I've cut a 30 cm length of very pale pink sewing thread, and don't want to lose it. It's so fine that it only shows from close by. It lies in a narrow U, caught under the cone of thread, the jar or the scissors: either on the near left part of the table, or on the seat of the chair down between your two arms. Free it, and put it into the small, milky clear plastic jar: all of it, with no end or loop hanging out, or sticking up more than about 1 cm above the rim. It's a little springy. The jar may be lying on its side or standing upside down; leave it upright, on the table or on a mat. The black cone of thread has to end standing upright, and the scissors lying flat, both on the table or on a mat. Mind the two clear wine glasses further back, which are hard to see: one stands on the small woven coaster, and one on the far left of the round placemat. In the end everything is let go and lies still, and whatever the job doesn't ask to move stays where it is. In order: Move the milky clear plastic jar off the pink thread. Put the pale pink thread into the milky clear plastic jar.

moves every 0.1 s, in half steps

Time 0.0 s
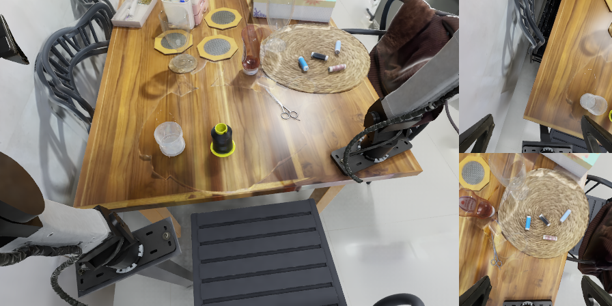C558 R573564403484591539594502535093 L407562334482589541591499541093

L522520505494502497500
L545540510491504495500
L559552512487506494500
L561550508486504496500
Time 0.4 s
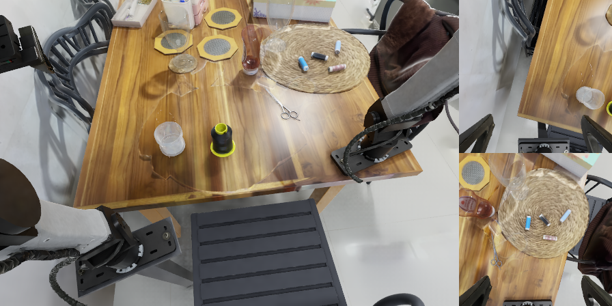C558 R573564403484591539594502535093 L415569336488593536593499536093

L559546508488500496500
L555546508488498496500
L555548508488498496500
L555550510488498498500
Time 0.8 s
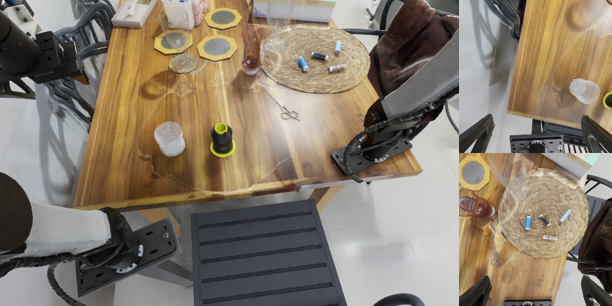C558 R573564403484591539594502535093 L425578338492595529595499532093

L555550510488498498500
L555552510486498496500
L555554511484496496500
L553556511484498496500
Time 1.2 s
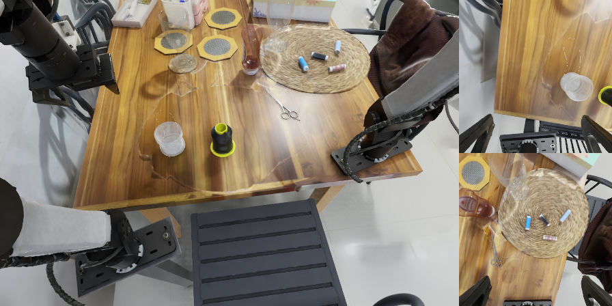C558 R573564403484591539594502535093 L436586340495597522596499528093

L557560512482498498500
L557560510482498498500
L555558510482498498500
L555560510482498498500
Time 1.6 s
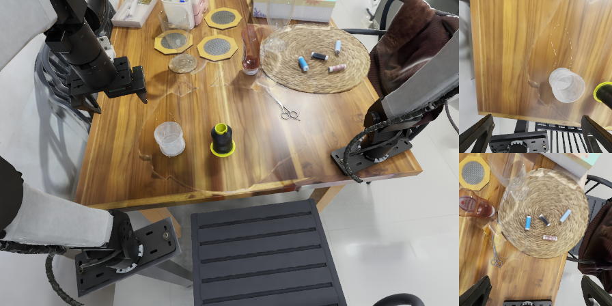C558 R573564403484591539594502535093 L445595342497599515597499525093

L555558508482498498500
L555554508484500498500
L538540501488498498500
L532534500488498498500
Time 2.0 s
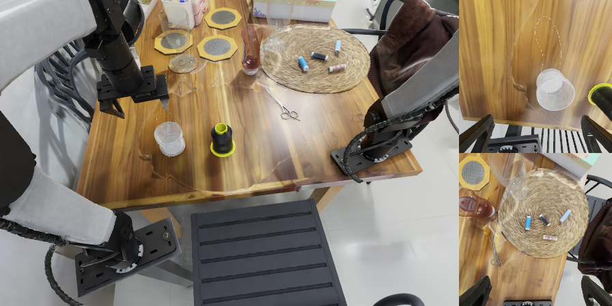C558 R573564403484591539594502535093 L453603345498600508597500523093

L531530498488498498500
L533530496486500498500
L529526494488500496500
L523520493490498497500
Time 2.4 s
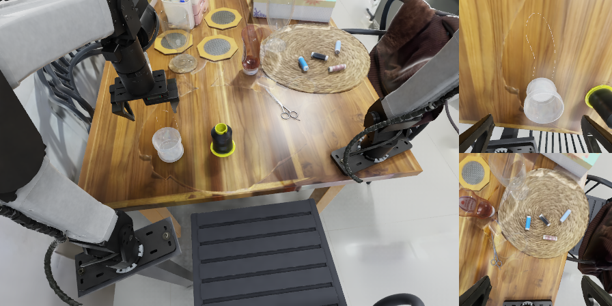C558 R573564403484591539594502535093 L457607346498600505598500522093

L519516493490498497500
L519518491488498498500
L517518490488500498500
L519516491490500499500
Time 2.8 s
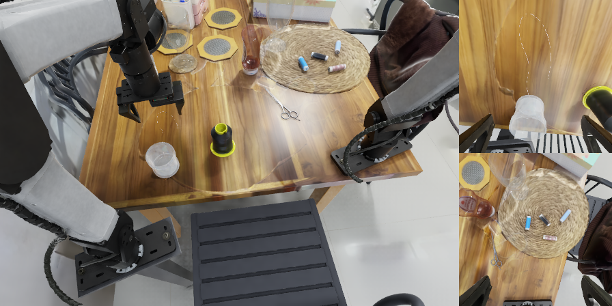C558 R573564403484591539594502535093 L460610347499600503598500521093

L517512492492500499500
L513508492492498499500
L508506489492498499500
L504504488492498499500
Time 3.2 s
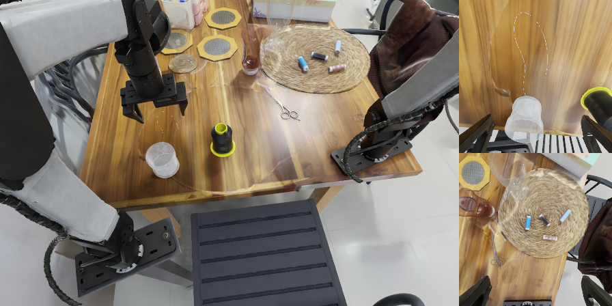C558 R573564403484591539594502535093 L461611347499600502598500521093

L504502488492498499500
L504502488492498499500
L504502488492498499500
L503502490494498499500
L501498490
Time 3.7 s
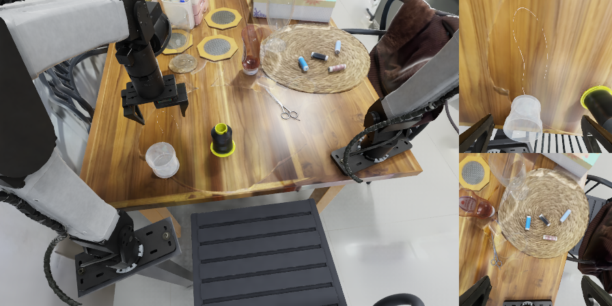C558 R573564403484591539594502535093 L461611346500600500598500522093

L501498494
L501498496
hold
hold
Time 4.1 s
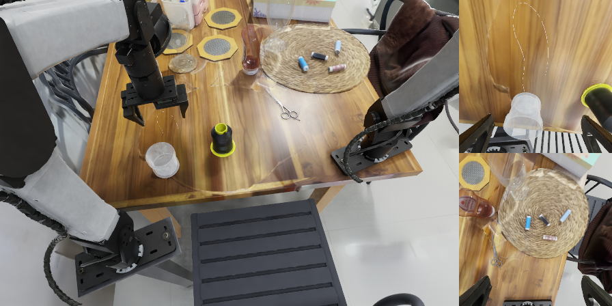C558 R573564403484591539594502535093 L461611346500600499597500522093

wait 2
L498498471
L494500443500498500500
L489500414500496500500
L491496430
L492516440
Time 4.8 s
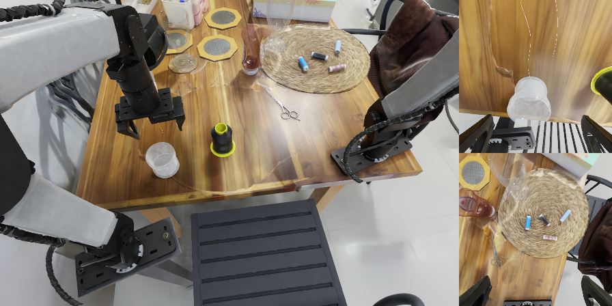C558 R573564403484591539594502535093 L461611335500600499597500523093

L493542445502496500500
L493548451
L497548477
L501544504508496499500
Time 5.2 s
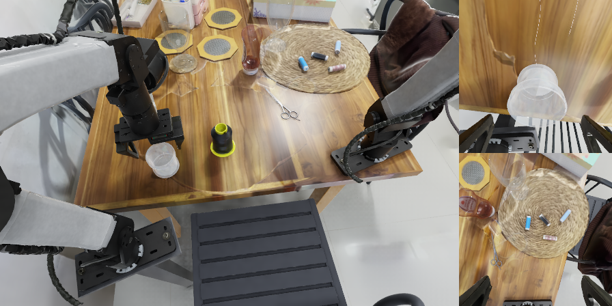C558 R573564403484591539594502535093 L460618327499600497597501524093

L501546508508498499500
L501544508
L501538506
L501534504
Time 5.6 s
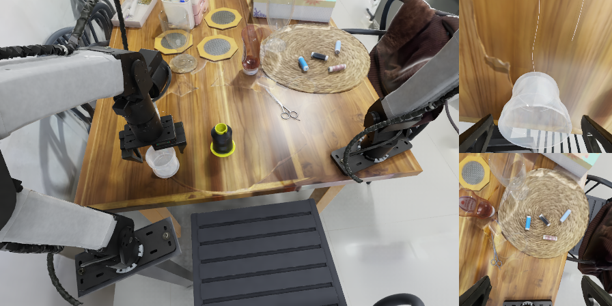C558 R573564403484591539594502535093 L460623328500600498597500525093

L499530504
L500528502
L498528500
L498528498
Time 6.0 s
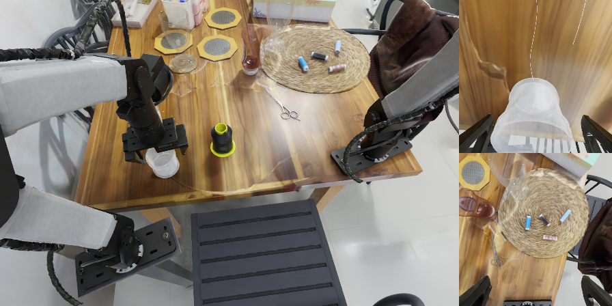C558 R573564403484591539594502535093 L460626328500600499597500525093

L498526498
L498520498
L498516498
L499512496500500500495
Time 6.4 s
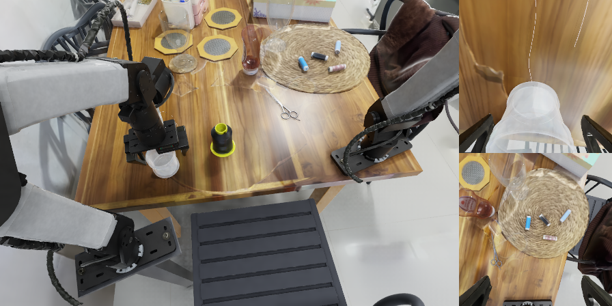C558 R573564403484591539594502535093 L460627329500600500597500525093

L497512495498500500495
L497512494498500500492
L497512494498500502492
L497508495500500502492
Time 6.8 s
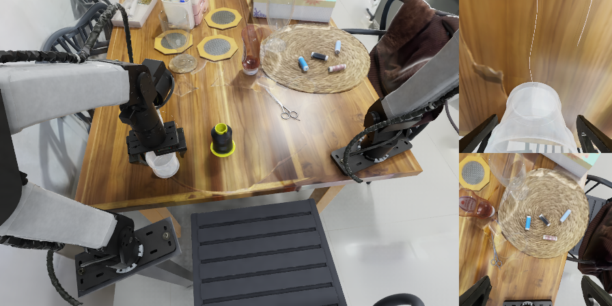C558 R573564403484591539594502535093 L460628328500600499597500525083

L498504498500500500492
L498502500500500500492
L498502500500500500492
L498500500500500500492
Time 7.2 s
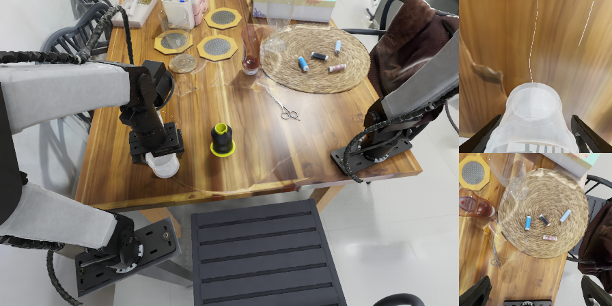C558 R573564403484591539594502535093 L460629328500600499597500525071

L500500500500500500492
L500500500500500500492
L500500500500500500492
L498500500500500500492
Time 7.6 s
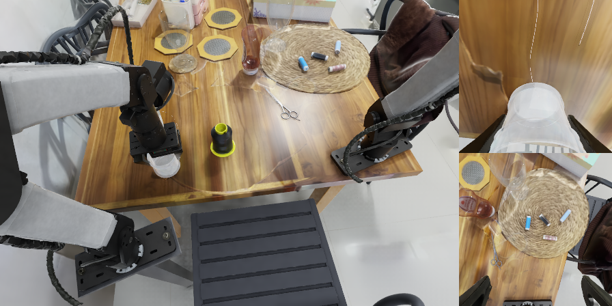C558 R573564403484591539594502535093 L460629328500600499597500525064

L500500500500500500495
L500500500500500500495
L500500500500500500506
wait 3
L496466501500498500500
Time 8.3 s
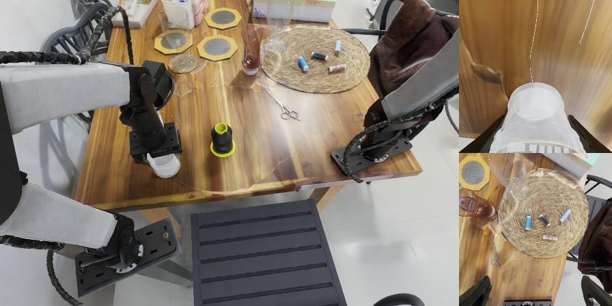C558 R573564403484591539594502535093 L460629328500600499597500525064

L492432503500494500500
L468426512500478500500
L445434521502464500500
L427462516500452500500
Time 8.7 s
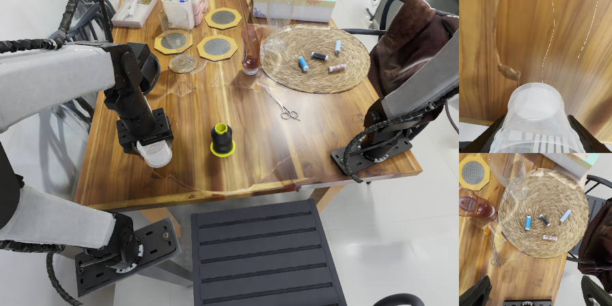C558 R573564403484591539594502535093 L455621331500600500593499536064

L423480514496450501500
L427486518498450500500
L428488527500450500500
L428492529500448500500
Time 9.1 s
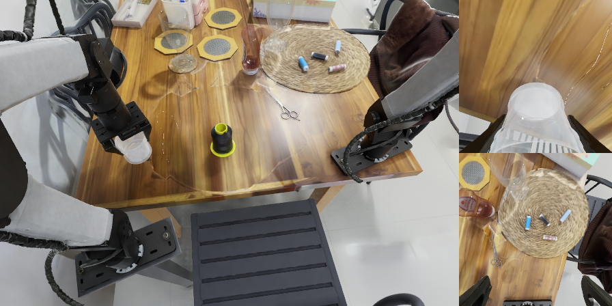C558 R573564403484591539594502535093 L442620333500600499580500560064

L427492530502448500500
L440516528502456500500
L450536526502462500500
L471548522504476501500
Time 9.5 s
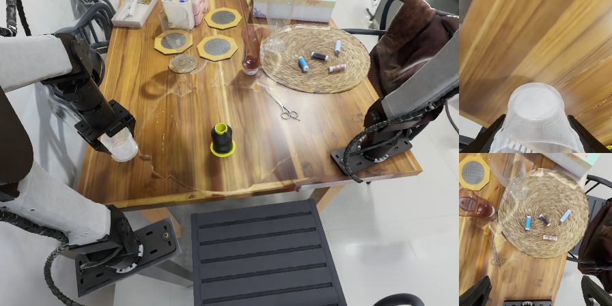C558 R573564403484591539594502535093 L432624336501600498565501576064

L486554516504486501500
L494534511504494501500
L496516514506496501500
L496502514506496503530
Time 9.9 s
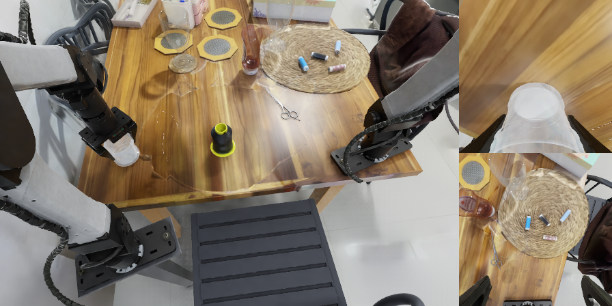C558 R573564403484591539594502535093 L432629337501600497562501578069

L496502512506496501530
L497502508504496501518
hold
hold
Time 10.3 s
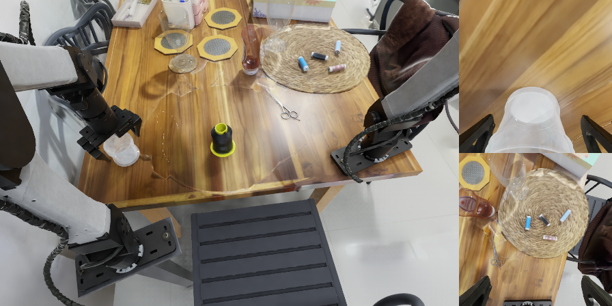C558 R573564403484591539594502535093 L431629338500600500562500579092

hold
L500456498
L500412498
L508392515500514500495
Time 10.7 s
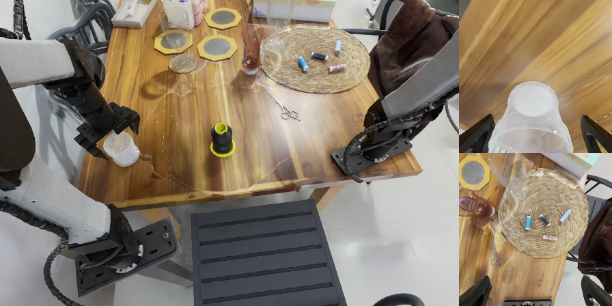C558 R573564403484591539594502535093 L431624339501600500561500579092

L516390528502526500495
L528430530496540499492
L539462527492550499492
L540490532490554501492
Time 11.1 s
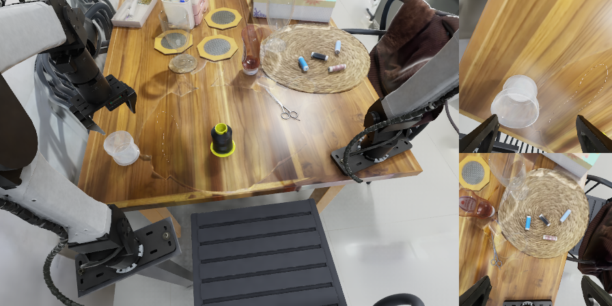C558 R573564403484591539594502535093 L434613346500600502573499568082

L537496537492556501492
L534494547496558499492
L531494551500558500492
L533498551500558500492
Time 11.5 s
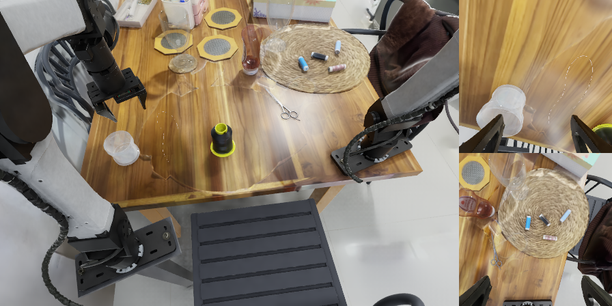C558 R573564403484591539594502535093 L439614354501600500588500548070

L535500551500558500492
L533502551500556500492
L530504544500550500492
L525504536500544502492
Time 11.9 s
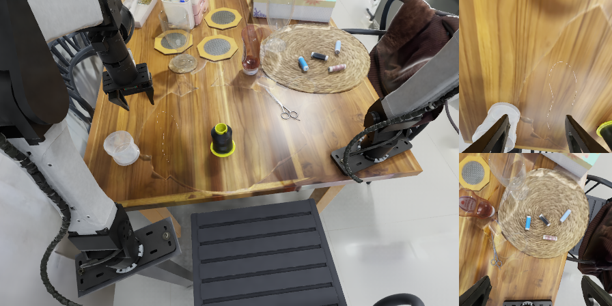C558 R573564403484591539594502535093 L444616362501600499597500525059

L519498523500532502492
L515498520500528500492
L513496520500524500492
L513498522500524500492
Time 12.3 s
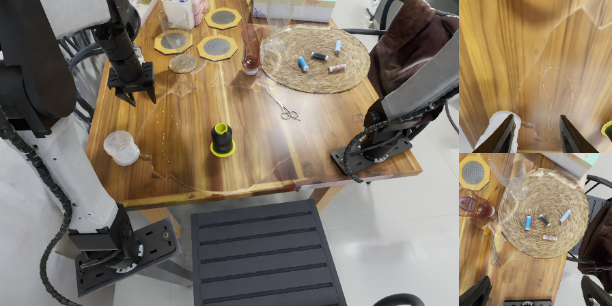C558 R573564403484591539594502535093 L445617365501600499599499515047

L515500520500522502492
L516500518500522502492
L516500518500522502492
L514498516500520500492
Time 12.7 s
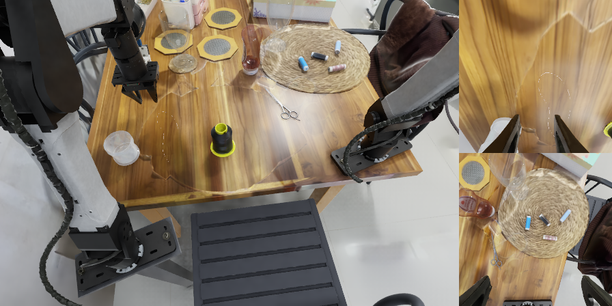C558 R573564403484591539594502535093 L447618367501600499600499507036

L511496512500516500493
L509494507500512500500
L507494505502510502500
L507494505500508502500
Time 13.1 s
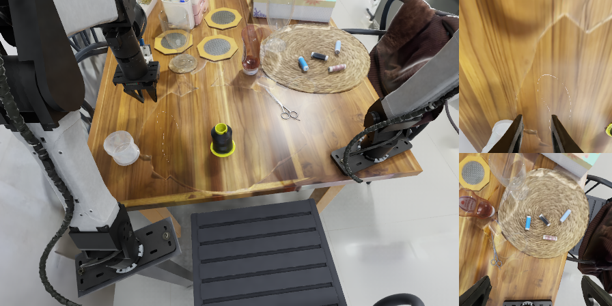C558 R573564403484591539594502535093 L447618368501600499600499504031

L507494505500508502500
L505494505
hold
hold
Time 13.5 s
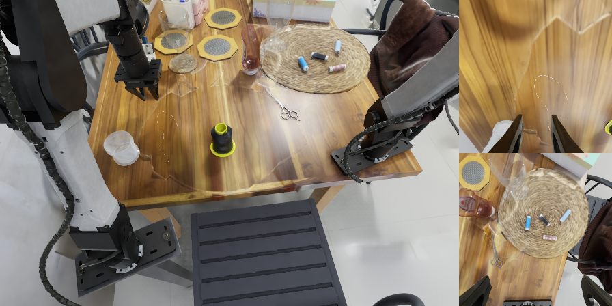C558 R573564403484591539594502535093 L448617368501600499600499501031

hold
hold
hold
hold
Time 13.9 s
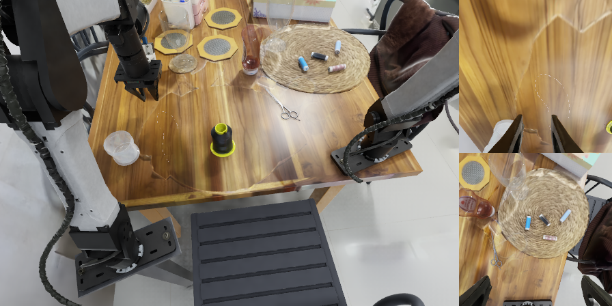C558 R573564403484591539594502535093 L448617368500600498600500500031

L502506502502514500500
L501514504502530500500
L503520506500542498500
L503526506500550498500
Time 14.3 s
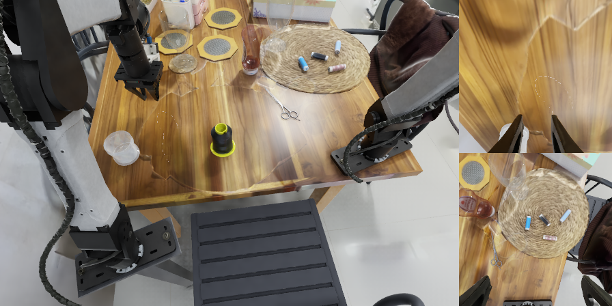C558 R573564403484591539594502535093 L448618369500600499599500487031

L503530506500552500500
L503528506500554498500
L503528505500554498500
L503530505500556498500
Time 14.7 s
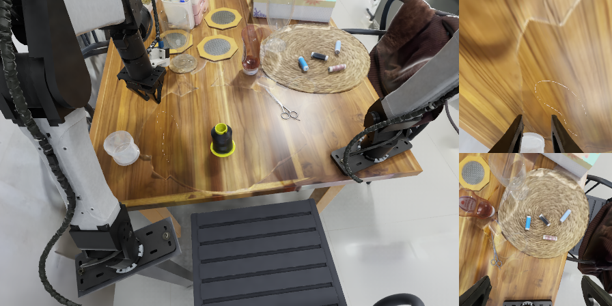C558 R573564403484591539594502535093 L449621370500600499593500463031

L503532505500556498500
L505532505500556498500
L505532505500556498500
L505532505500556498500
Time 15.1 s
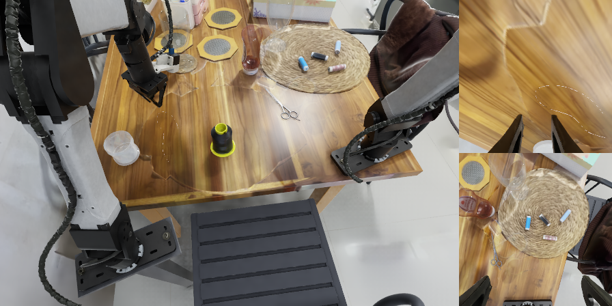C558 R573564403484591539594502535093 L449625371500600498579499439031

L504540503500544498500
L504546501500532498500
L502546498500520498500
L504540501500514498500
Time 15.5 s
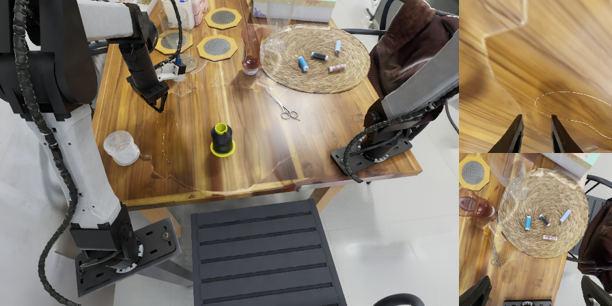C558 R573564403484591539594502535093 L449630371499600498569499427031

L504526503502508498500
L504520503
L504518499
L503520496
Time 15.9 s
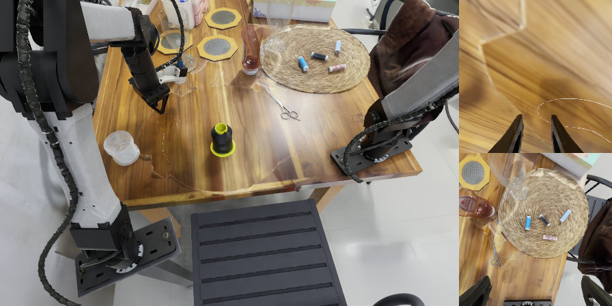C558 R573564403484591539594502535093 L449632372499600499567500426031

L503524494
L503526494
L503530494
L503526494
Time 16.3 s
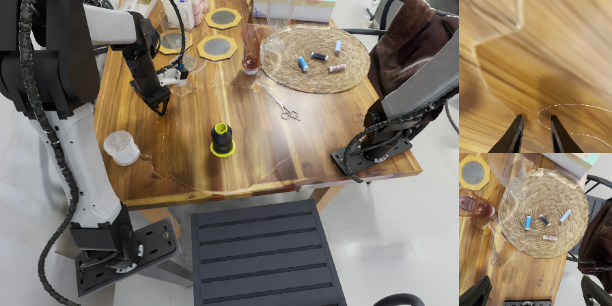C558 R573564403484591539594502535093 L449634372499600499567500426031

L503520494
L503514496
L503512496
L503512496
L503514496
L503512496
L503514496
L503514496
L503512496500500498495
L503512496500500498495
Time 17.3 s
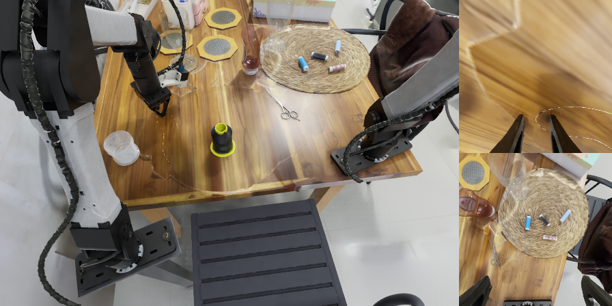C558 R573564403484591539594502535093 L449635371499600498567500425029

L503514496500500498495
L503512496500500498495
L501512494500500498495
L501512492498500498495
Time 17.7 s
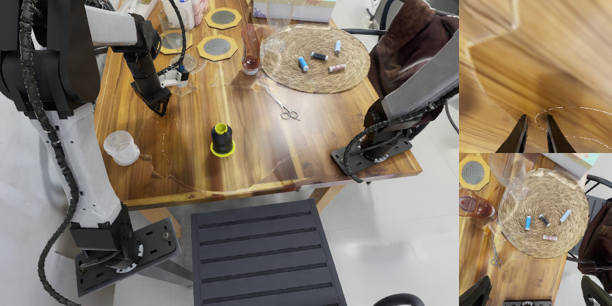C558 R573564403484591539594502535093 L449635371499600499566500425022

L501512494498500498495
L501512494498500500495
L501512494498500500495
L499512494498500500495
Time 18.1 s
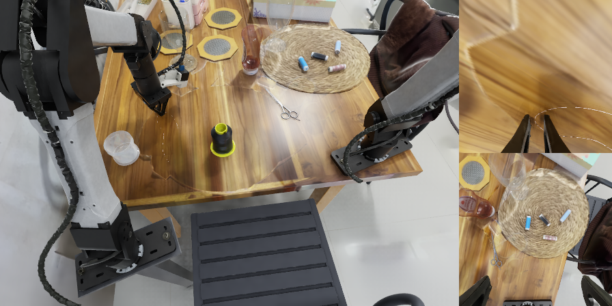C558 R573564403484591539594502535093 L449635371499600499566500425016

L499512494498498500495
L499512494498498500495
L499512494498498500495
L499512494498500500495
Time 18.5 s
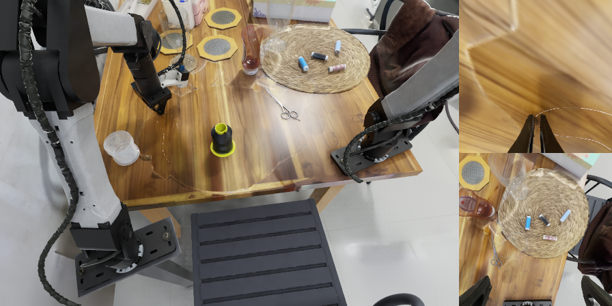C558 R573564403484591539594502535093 L449635371500600499566500425008

L499512494498500500495
L499512494498498500495
L499512494
L499512494
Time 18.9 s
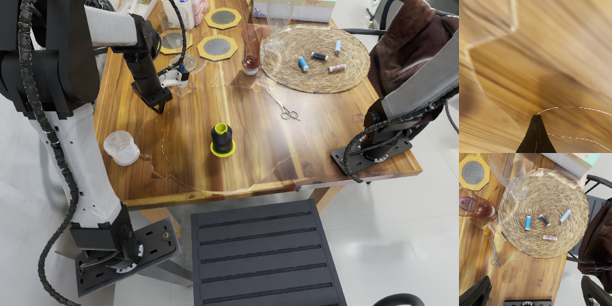C558 R573564403484591539594502535093 L449635371500600499566500425000

L499512494
L499512494
L499490494496500499508
L499470494
L499432496
L498394498
L500362502
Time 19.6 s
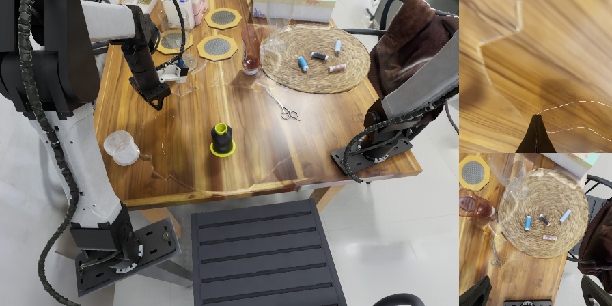C558 R573564403484591539594502535093 L449631372500600498566498425000

L499344496
L498374486
L499412478
L498448471
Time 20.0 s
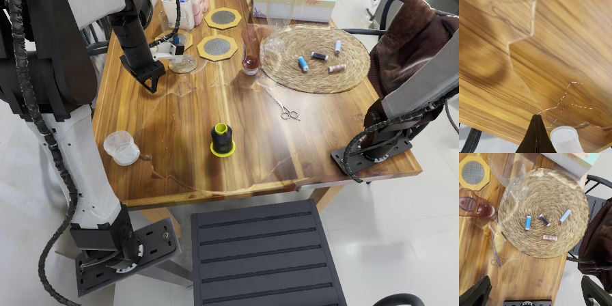C558 R573564403484591539594502535093 L449616373500600498566499425000

L499462480
L499462490
L499462494
L498464498506498499500
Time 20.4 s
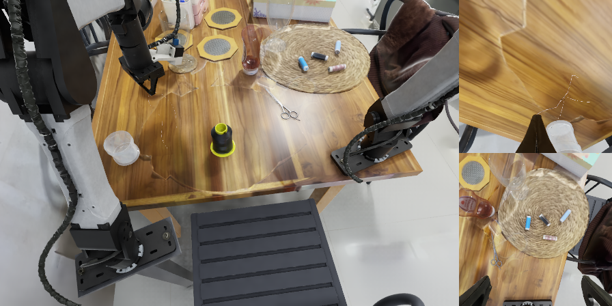C558 R573564403484591539594502535093 L449615371500600496566497425000

L500468502508498499500
L500482502
L502496502
L500506502
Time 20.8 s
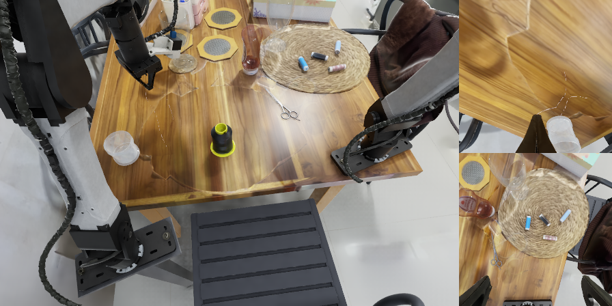C558 R573564403484591539594502535093 L449611371500600499566499425000

L500506502
L500506502
L502506502
L502506502
L502506502
L500506502
L500506502
L502506502
L502506502
L502506500
L500506500
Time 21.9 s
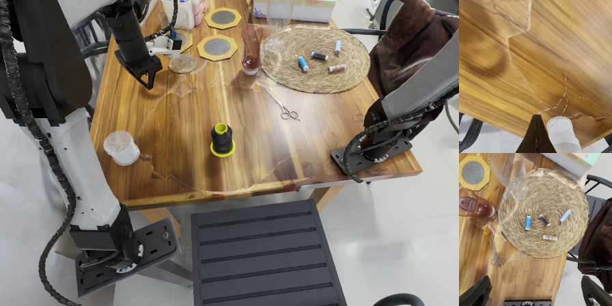C558 R573564403484591539594502535093 L449611372500600499567500425000

L500504500
L500506498
L500504498
hold
hold
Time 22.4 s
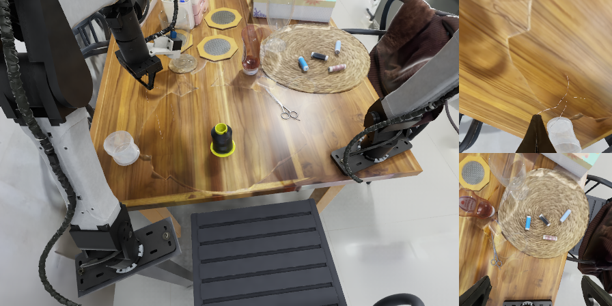C558 R573564403484591539594502535093 L449611372500600499567500425000

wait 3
L492462485504514503500
L481422473510524503500
L473386460514536504500
L464352455522540505500
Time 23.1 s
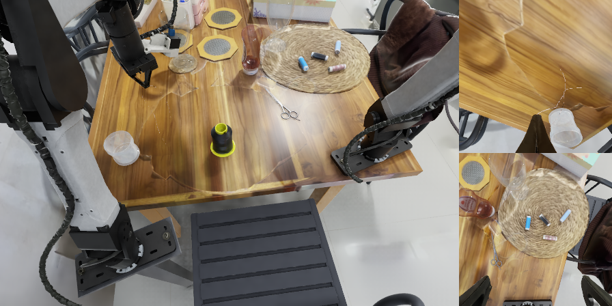C558 R573564403484591539594502535093 L448604369500600501559501419000

L449350447525544507500
L440368437525546509500
L434394420522546515500
L433410412520546517500
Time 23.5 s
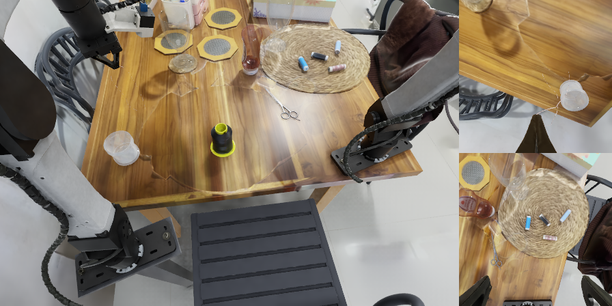C558 R573564403484591539594502535093 L439584361498599516543515411000

L449436418514540516500
L462456436510532514500
L476476452507524511500
L481486463505518509500
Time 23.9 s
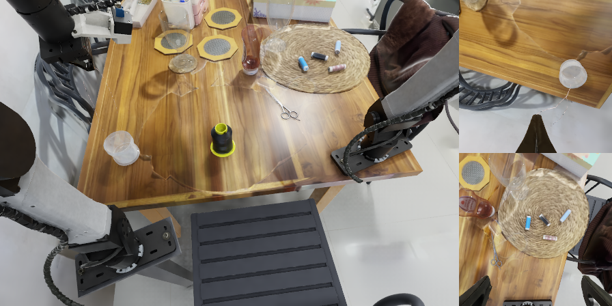C558 R573564403484591539594502535093 L433578352496598521530521407000

L484486468505514507500
L485482474507512507500
L489480476507510507500
L489482476507508505500
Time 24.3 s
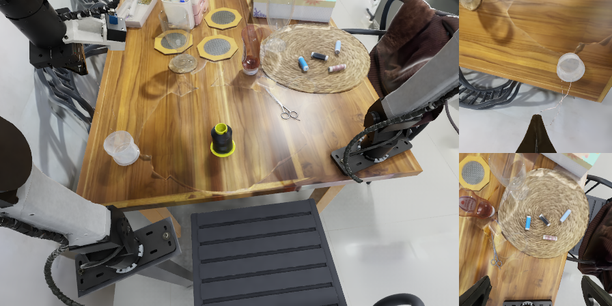C558 R573564403484591539594502535093 L431577349495597522525522406000

L489482476507508505500
L489484476507506505500
L494484483506506503500
L498488488506504503500
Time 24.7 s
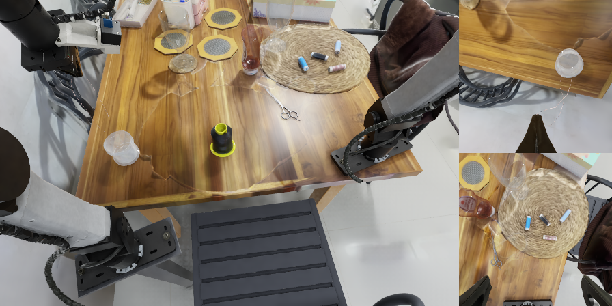C558 R573564403484591539594502535093 L430577346494597523522523405000

L499488490506504503500
L499490492
L499488492
L499488492
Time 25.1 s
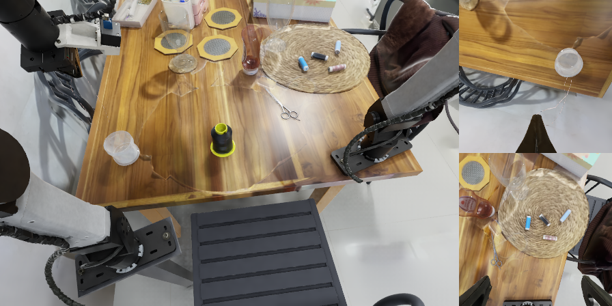C558 R573564403484591539594502535093 L430576346494597523521524405000

L499488492
L501494494
hold
hold
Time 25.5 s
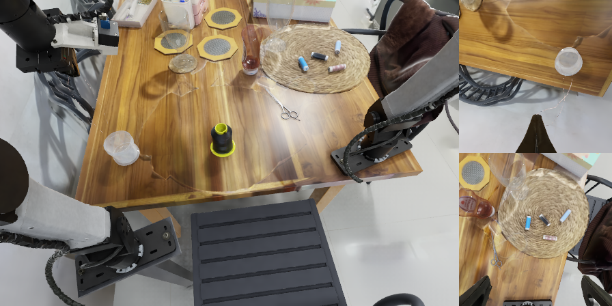C558 R573564403484591539594502535093 L430575345494597525521526406000

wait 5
L501504504
L503504506
L505506509
L507508511
L505524511
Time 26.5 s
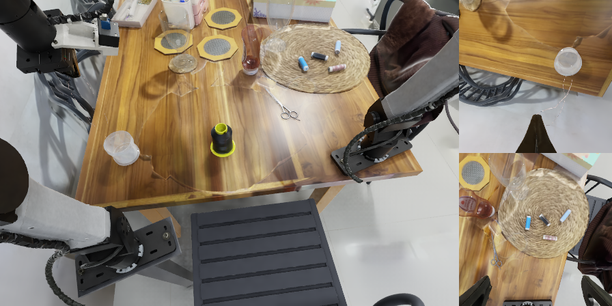C558 R573564403484591539594502535093 L430575345494597525521525405000

L505540511
L501550510
L500544512
L500536514510498501500
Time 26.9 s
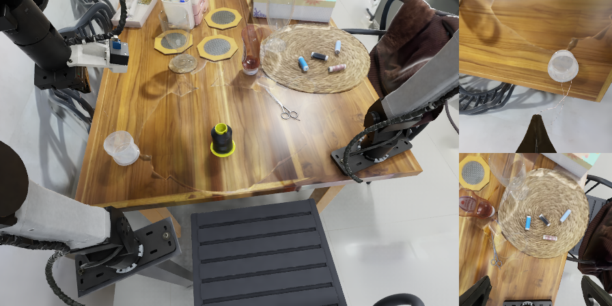C558 R573564403484591539594502535093 L430586344495598520521520404000

L498532516512498502500
L498534518510498501500
L498536518510498501500
L498540518510498501500
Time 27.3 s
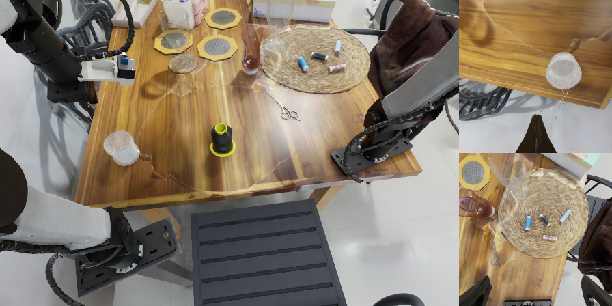C558 R573564403484591539594502535093 L430594344495598520521520404000

L498542516512498502500
L500544516514498502500
L500548518516500504500
L500550516518500504500
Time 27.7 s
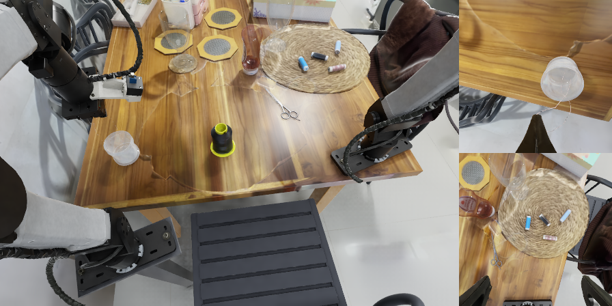C558 R573564403484591539594502535093 L431602343495598520521521404000

L498550516518498504500
L498548514518498504500
L498546512520498505500
L499544508518498504500
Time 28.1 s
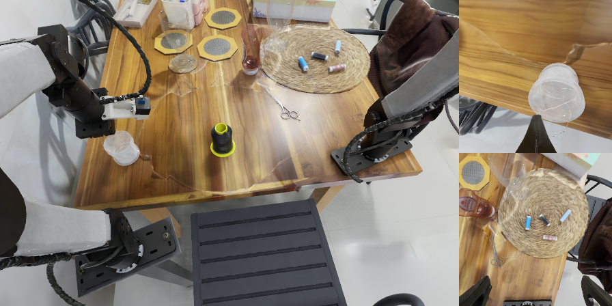C558 R573564403484591539594502535093 L431615340494597523520524405000

L497538508518498502500
L496520516516498502500
L496516516514498502500
L498514516514500502500
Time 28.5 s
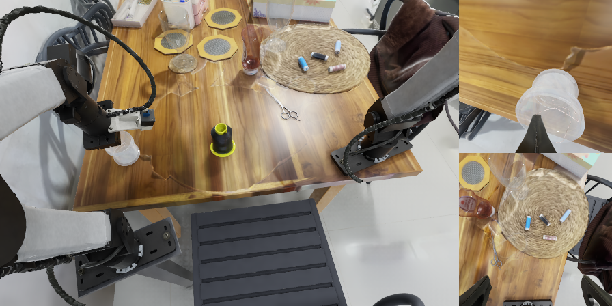C558 R573564403484591539594502535093 L431621339494596526520527406000

L499516510512500502500
L499512510510500501500
L498508514510500501500
L496506514510500501500
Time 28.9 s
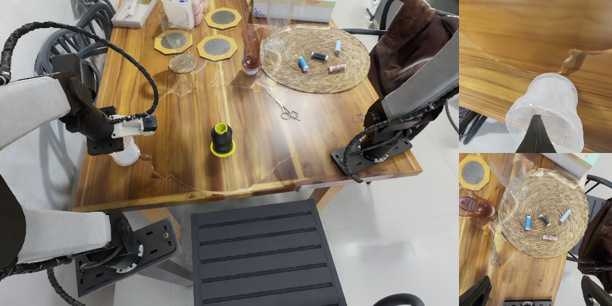C558 R573564403484591539594502535093 L432624338493596528520529406000

L496510512508500501500
L498510512506500501500
L498508512506500501500
L498504512
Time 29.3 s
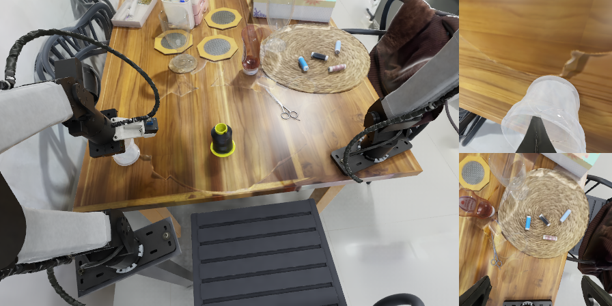C558 R573564403484591539594502535093 L431626338493595529520530407000

L499504510
L499502510
L499502508
L499502506
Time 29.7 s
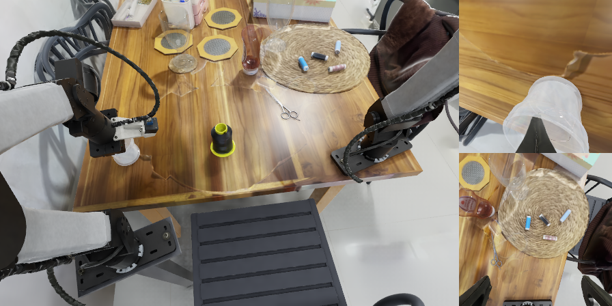C558 R573564403484591539594502535093 L431626339493595530520531407000

L499502506
L499502504
hold
hold
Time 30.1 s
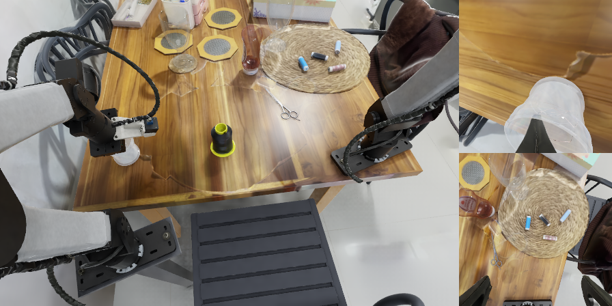C558 R573564403484591539594502535093 L431626339493595531520531407000

hold
hold
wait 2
L500502500500500500514
L500502500500500500510
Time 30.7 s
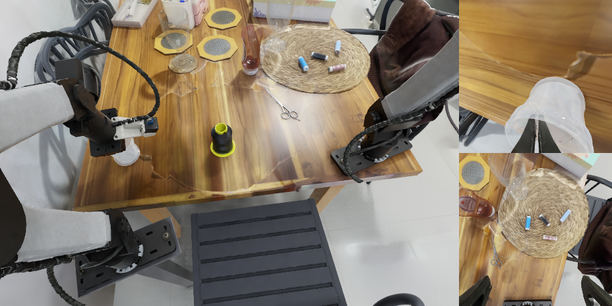C558 R573564403484591539594502535093 L431626339493595531520532407009

L500500500500500500505
hold
hold
hold
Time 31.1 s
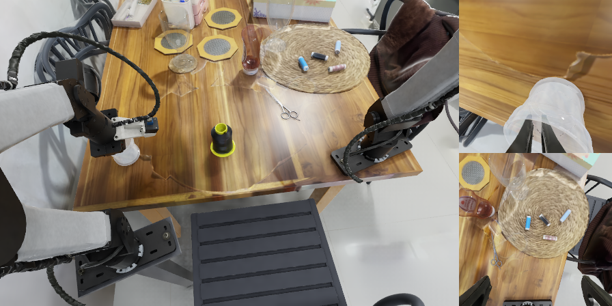C558 R573564403484591539594502535093 L431626339493595531520531407011

hold
hold
L501476496488500496500
L501454492476500495500
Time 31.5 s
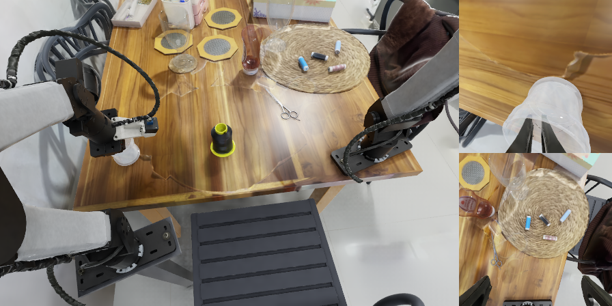C558 R573564403484591539594502535093 L431625339493596528520529406011

L499432492467500489500
L496426483462500483500
L488440468461502473500
L485452460463506463500
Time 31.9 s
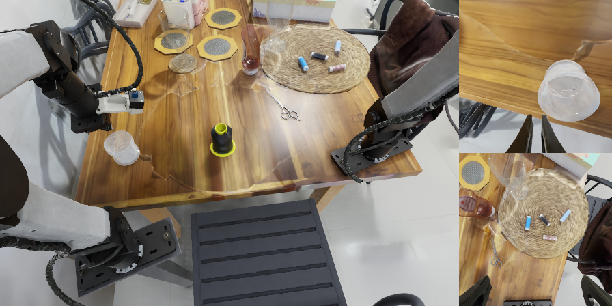C558 R573564403484591539594502535093 L427613343500598518524517404011

L484458457468508455540
L489456464472510450540
L504468470481512461540
L522480473485512474540
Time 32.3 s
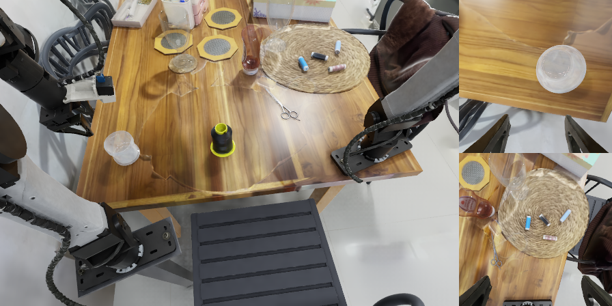C558 R573564403484591539594502535093 L420608341516598509526504404059

L530490474490510483534
L525492481491506489515
L518492488495504493500
L515492490495504493500
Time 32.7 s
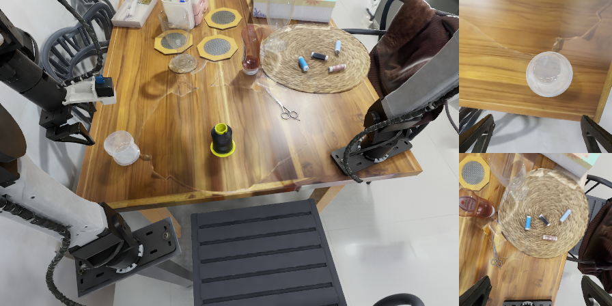C558 R573564403484591539594502535093 L423608339522597505523500403092

L511494493497502495500
L508496497
L504498499
hold
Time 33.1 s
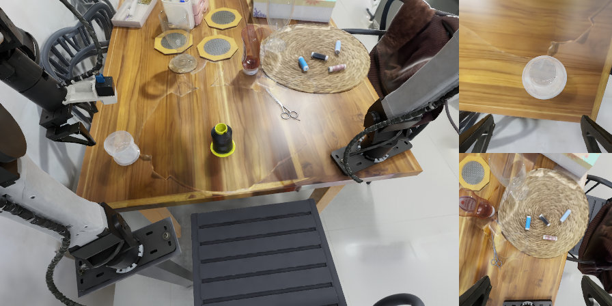C558 R573564403484591539594502535093 L424607338524597504522498403092

hold
hold
hold
hold
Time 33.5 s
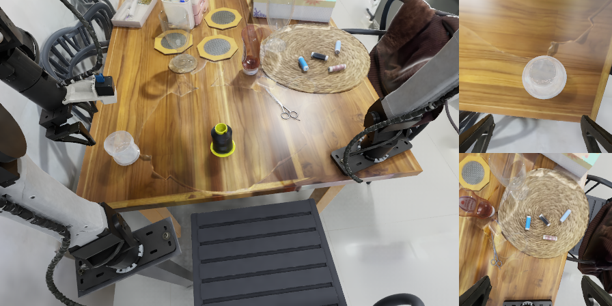C558 R573564403484591539594502535093 L424607338524597504522498403092

hold
hold
hold
hold
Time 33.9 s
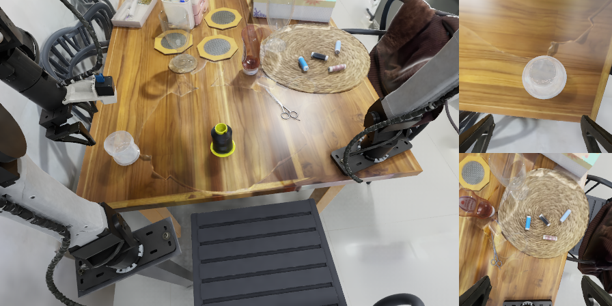C558 R573564403484591539594502535093 L424607338524597504522498403092

hold
hold
hold
hold
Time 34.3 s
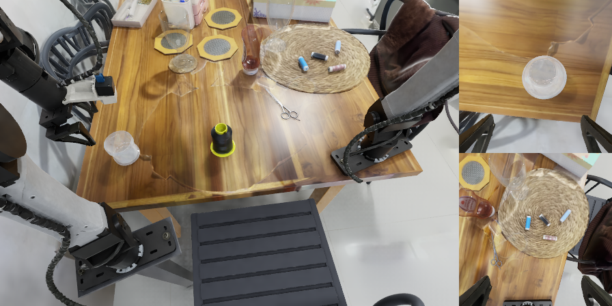C558 R573564403484591539594502535093 L424607338524597504522498403092

done
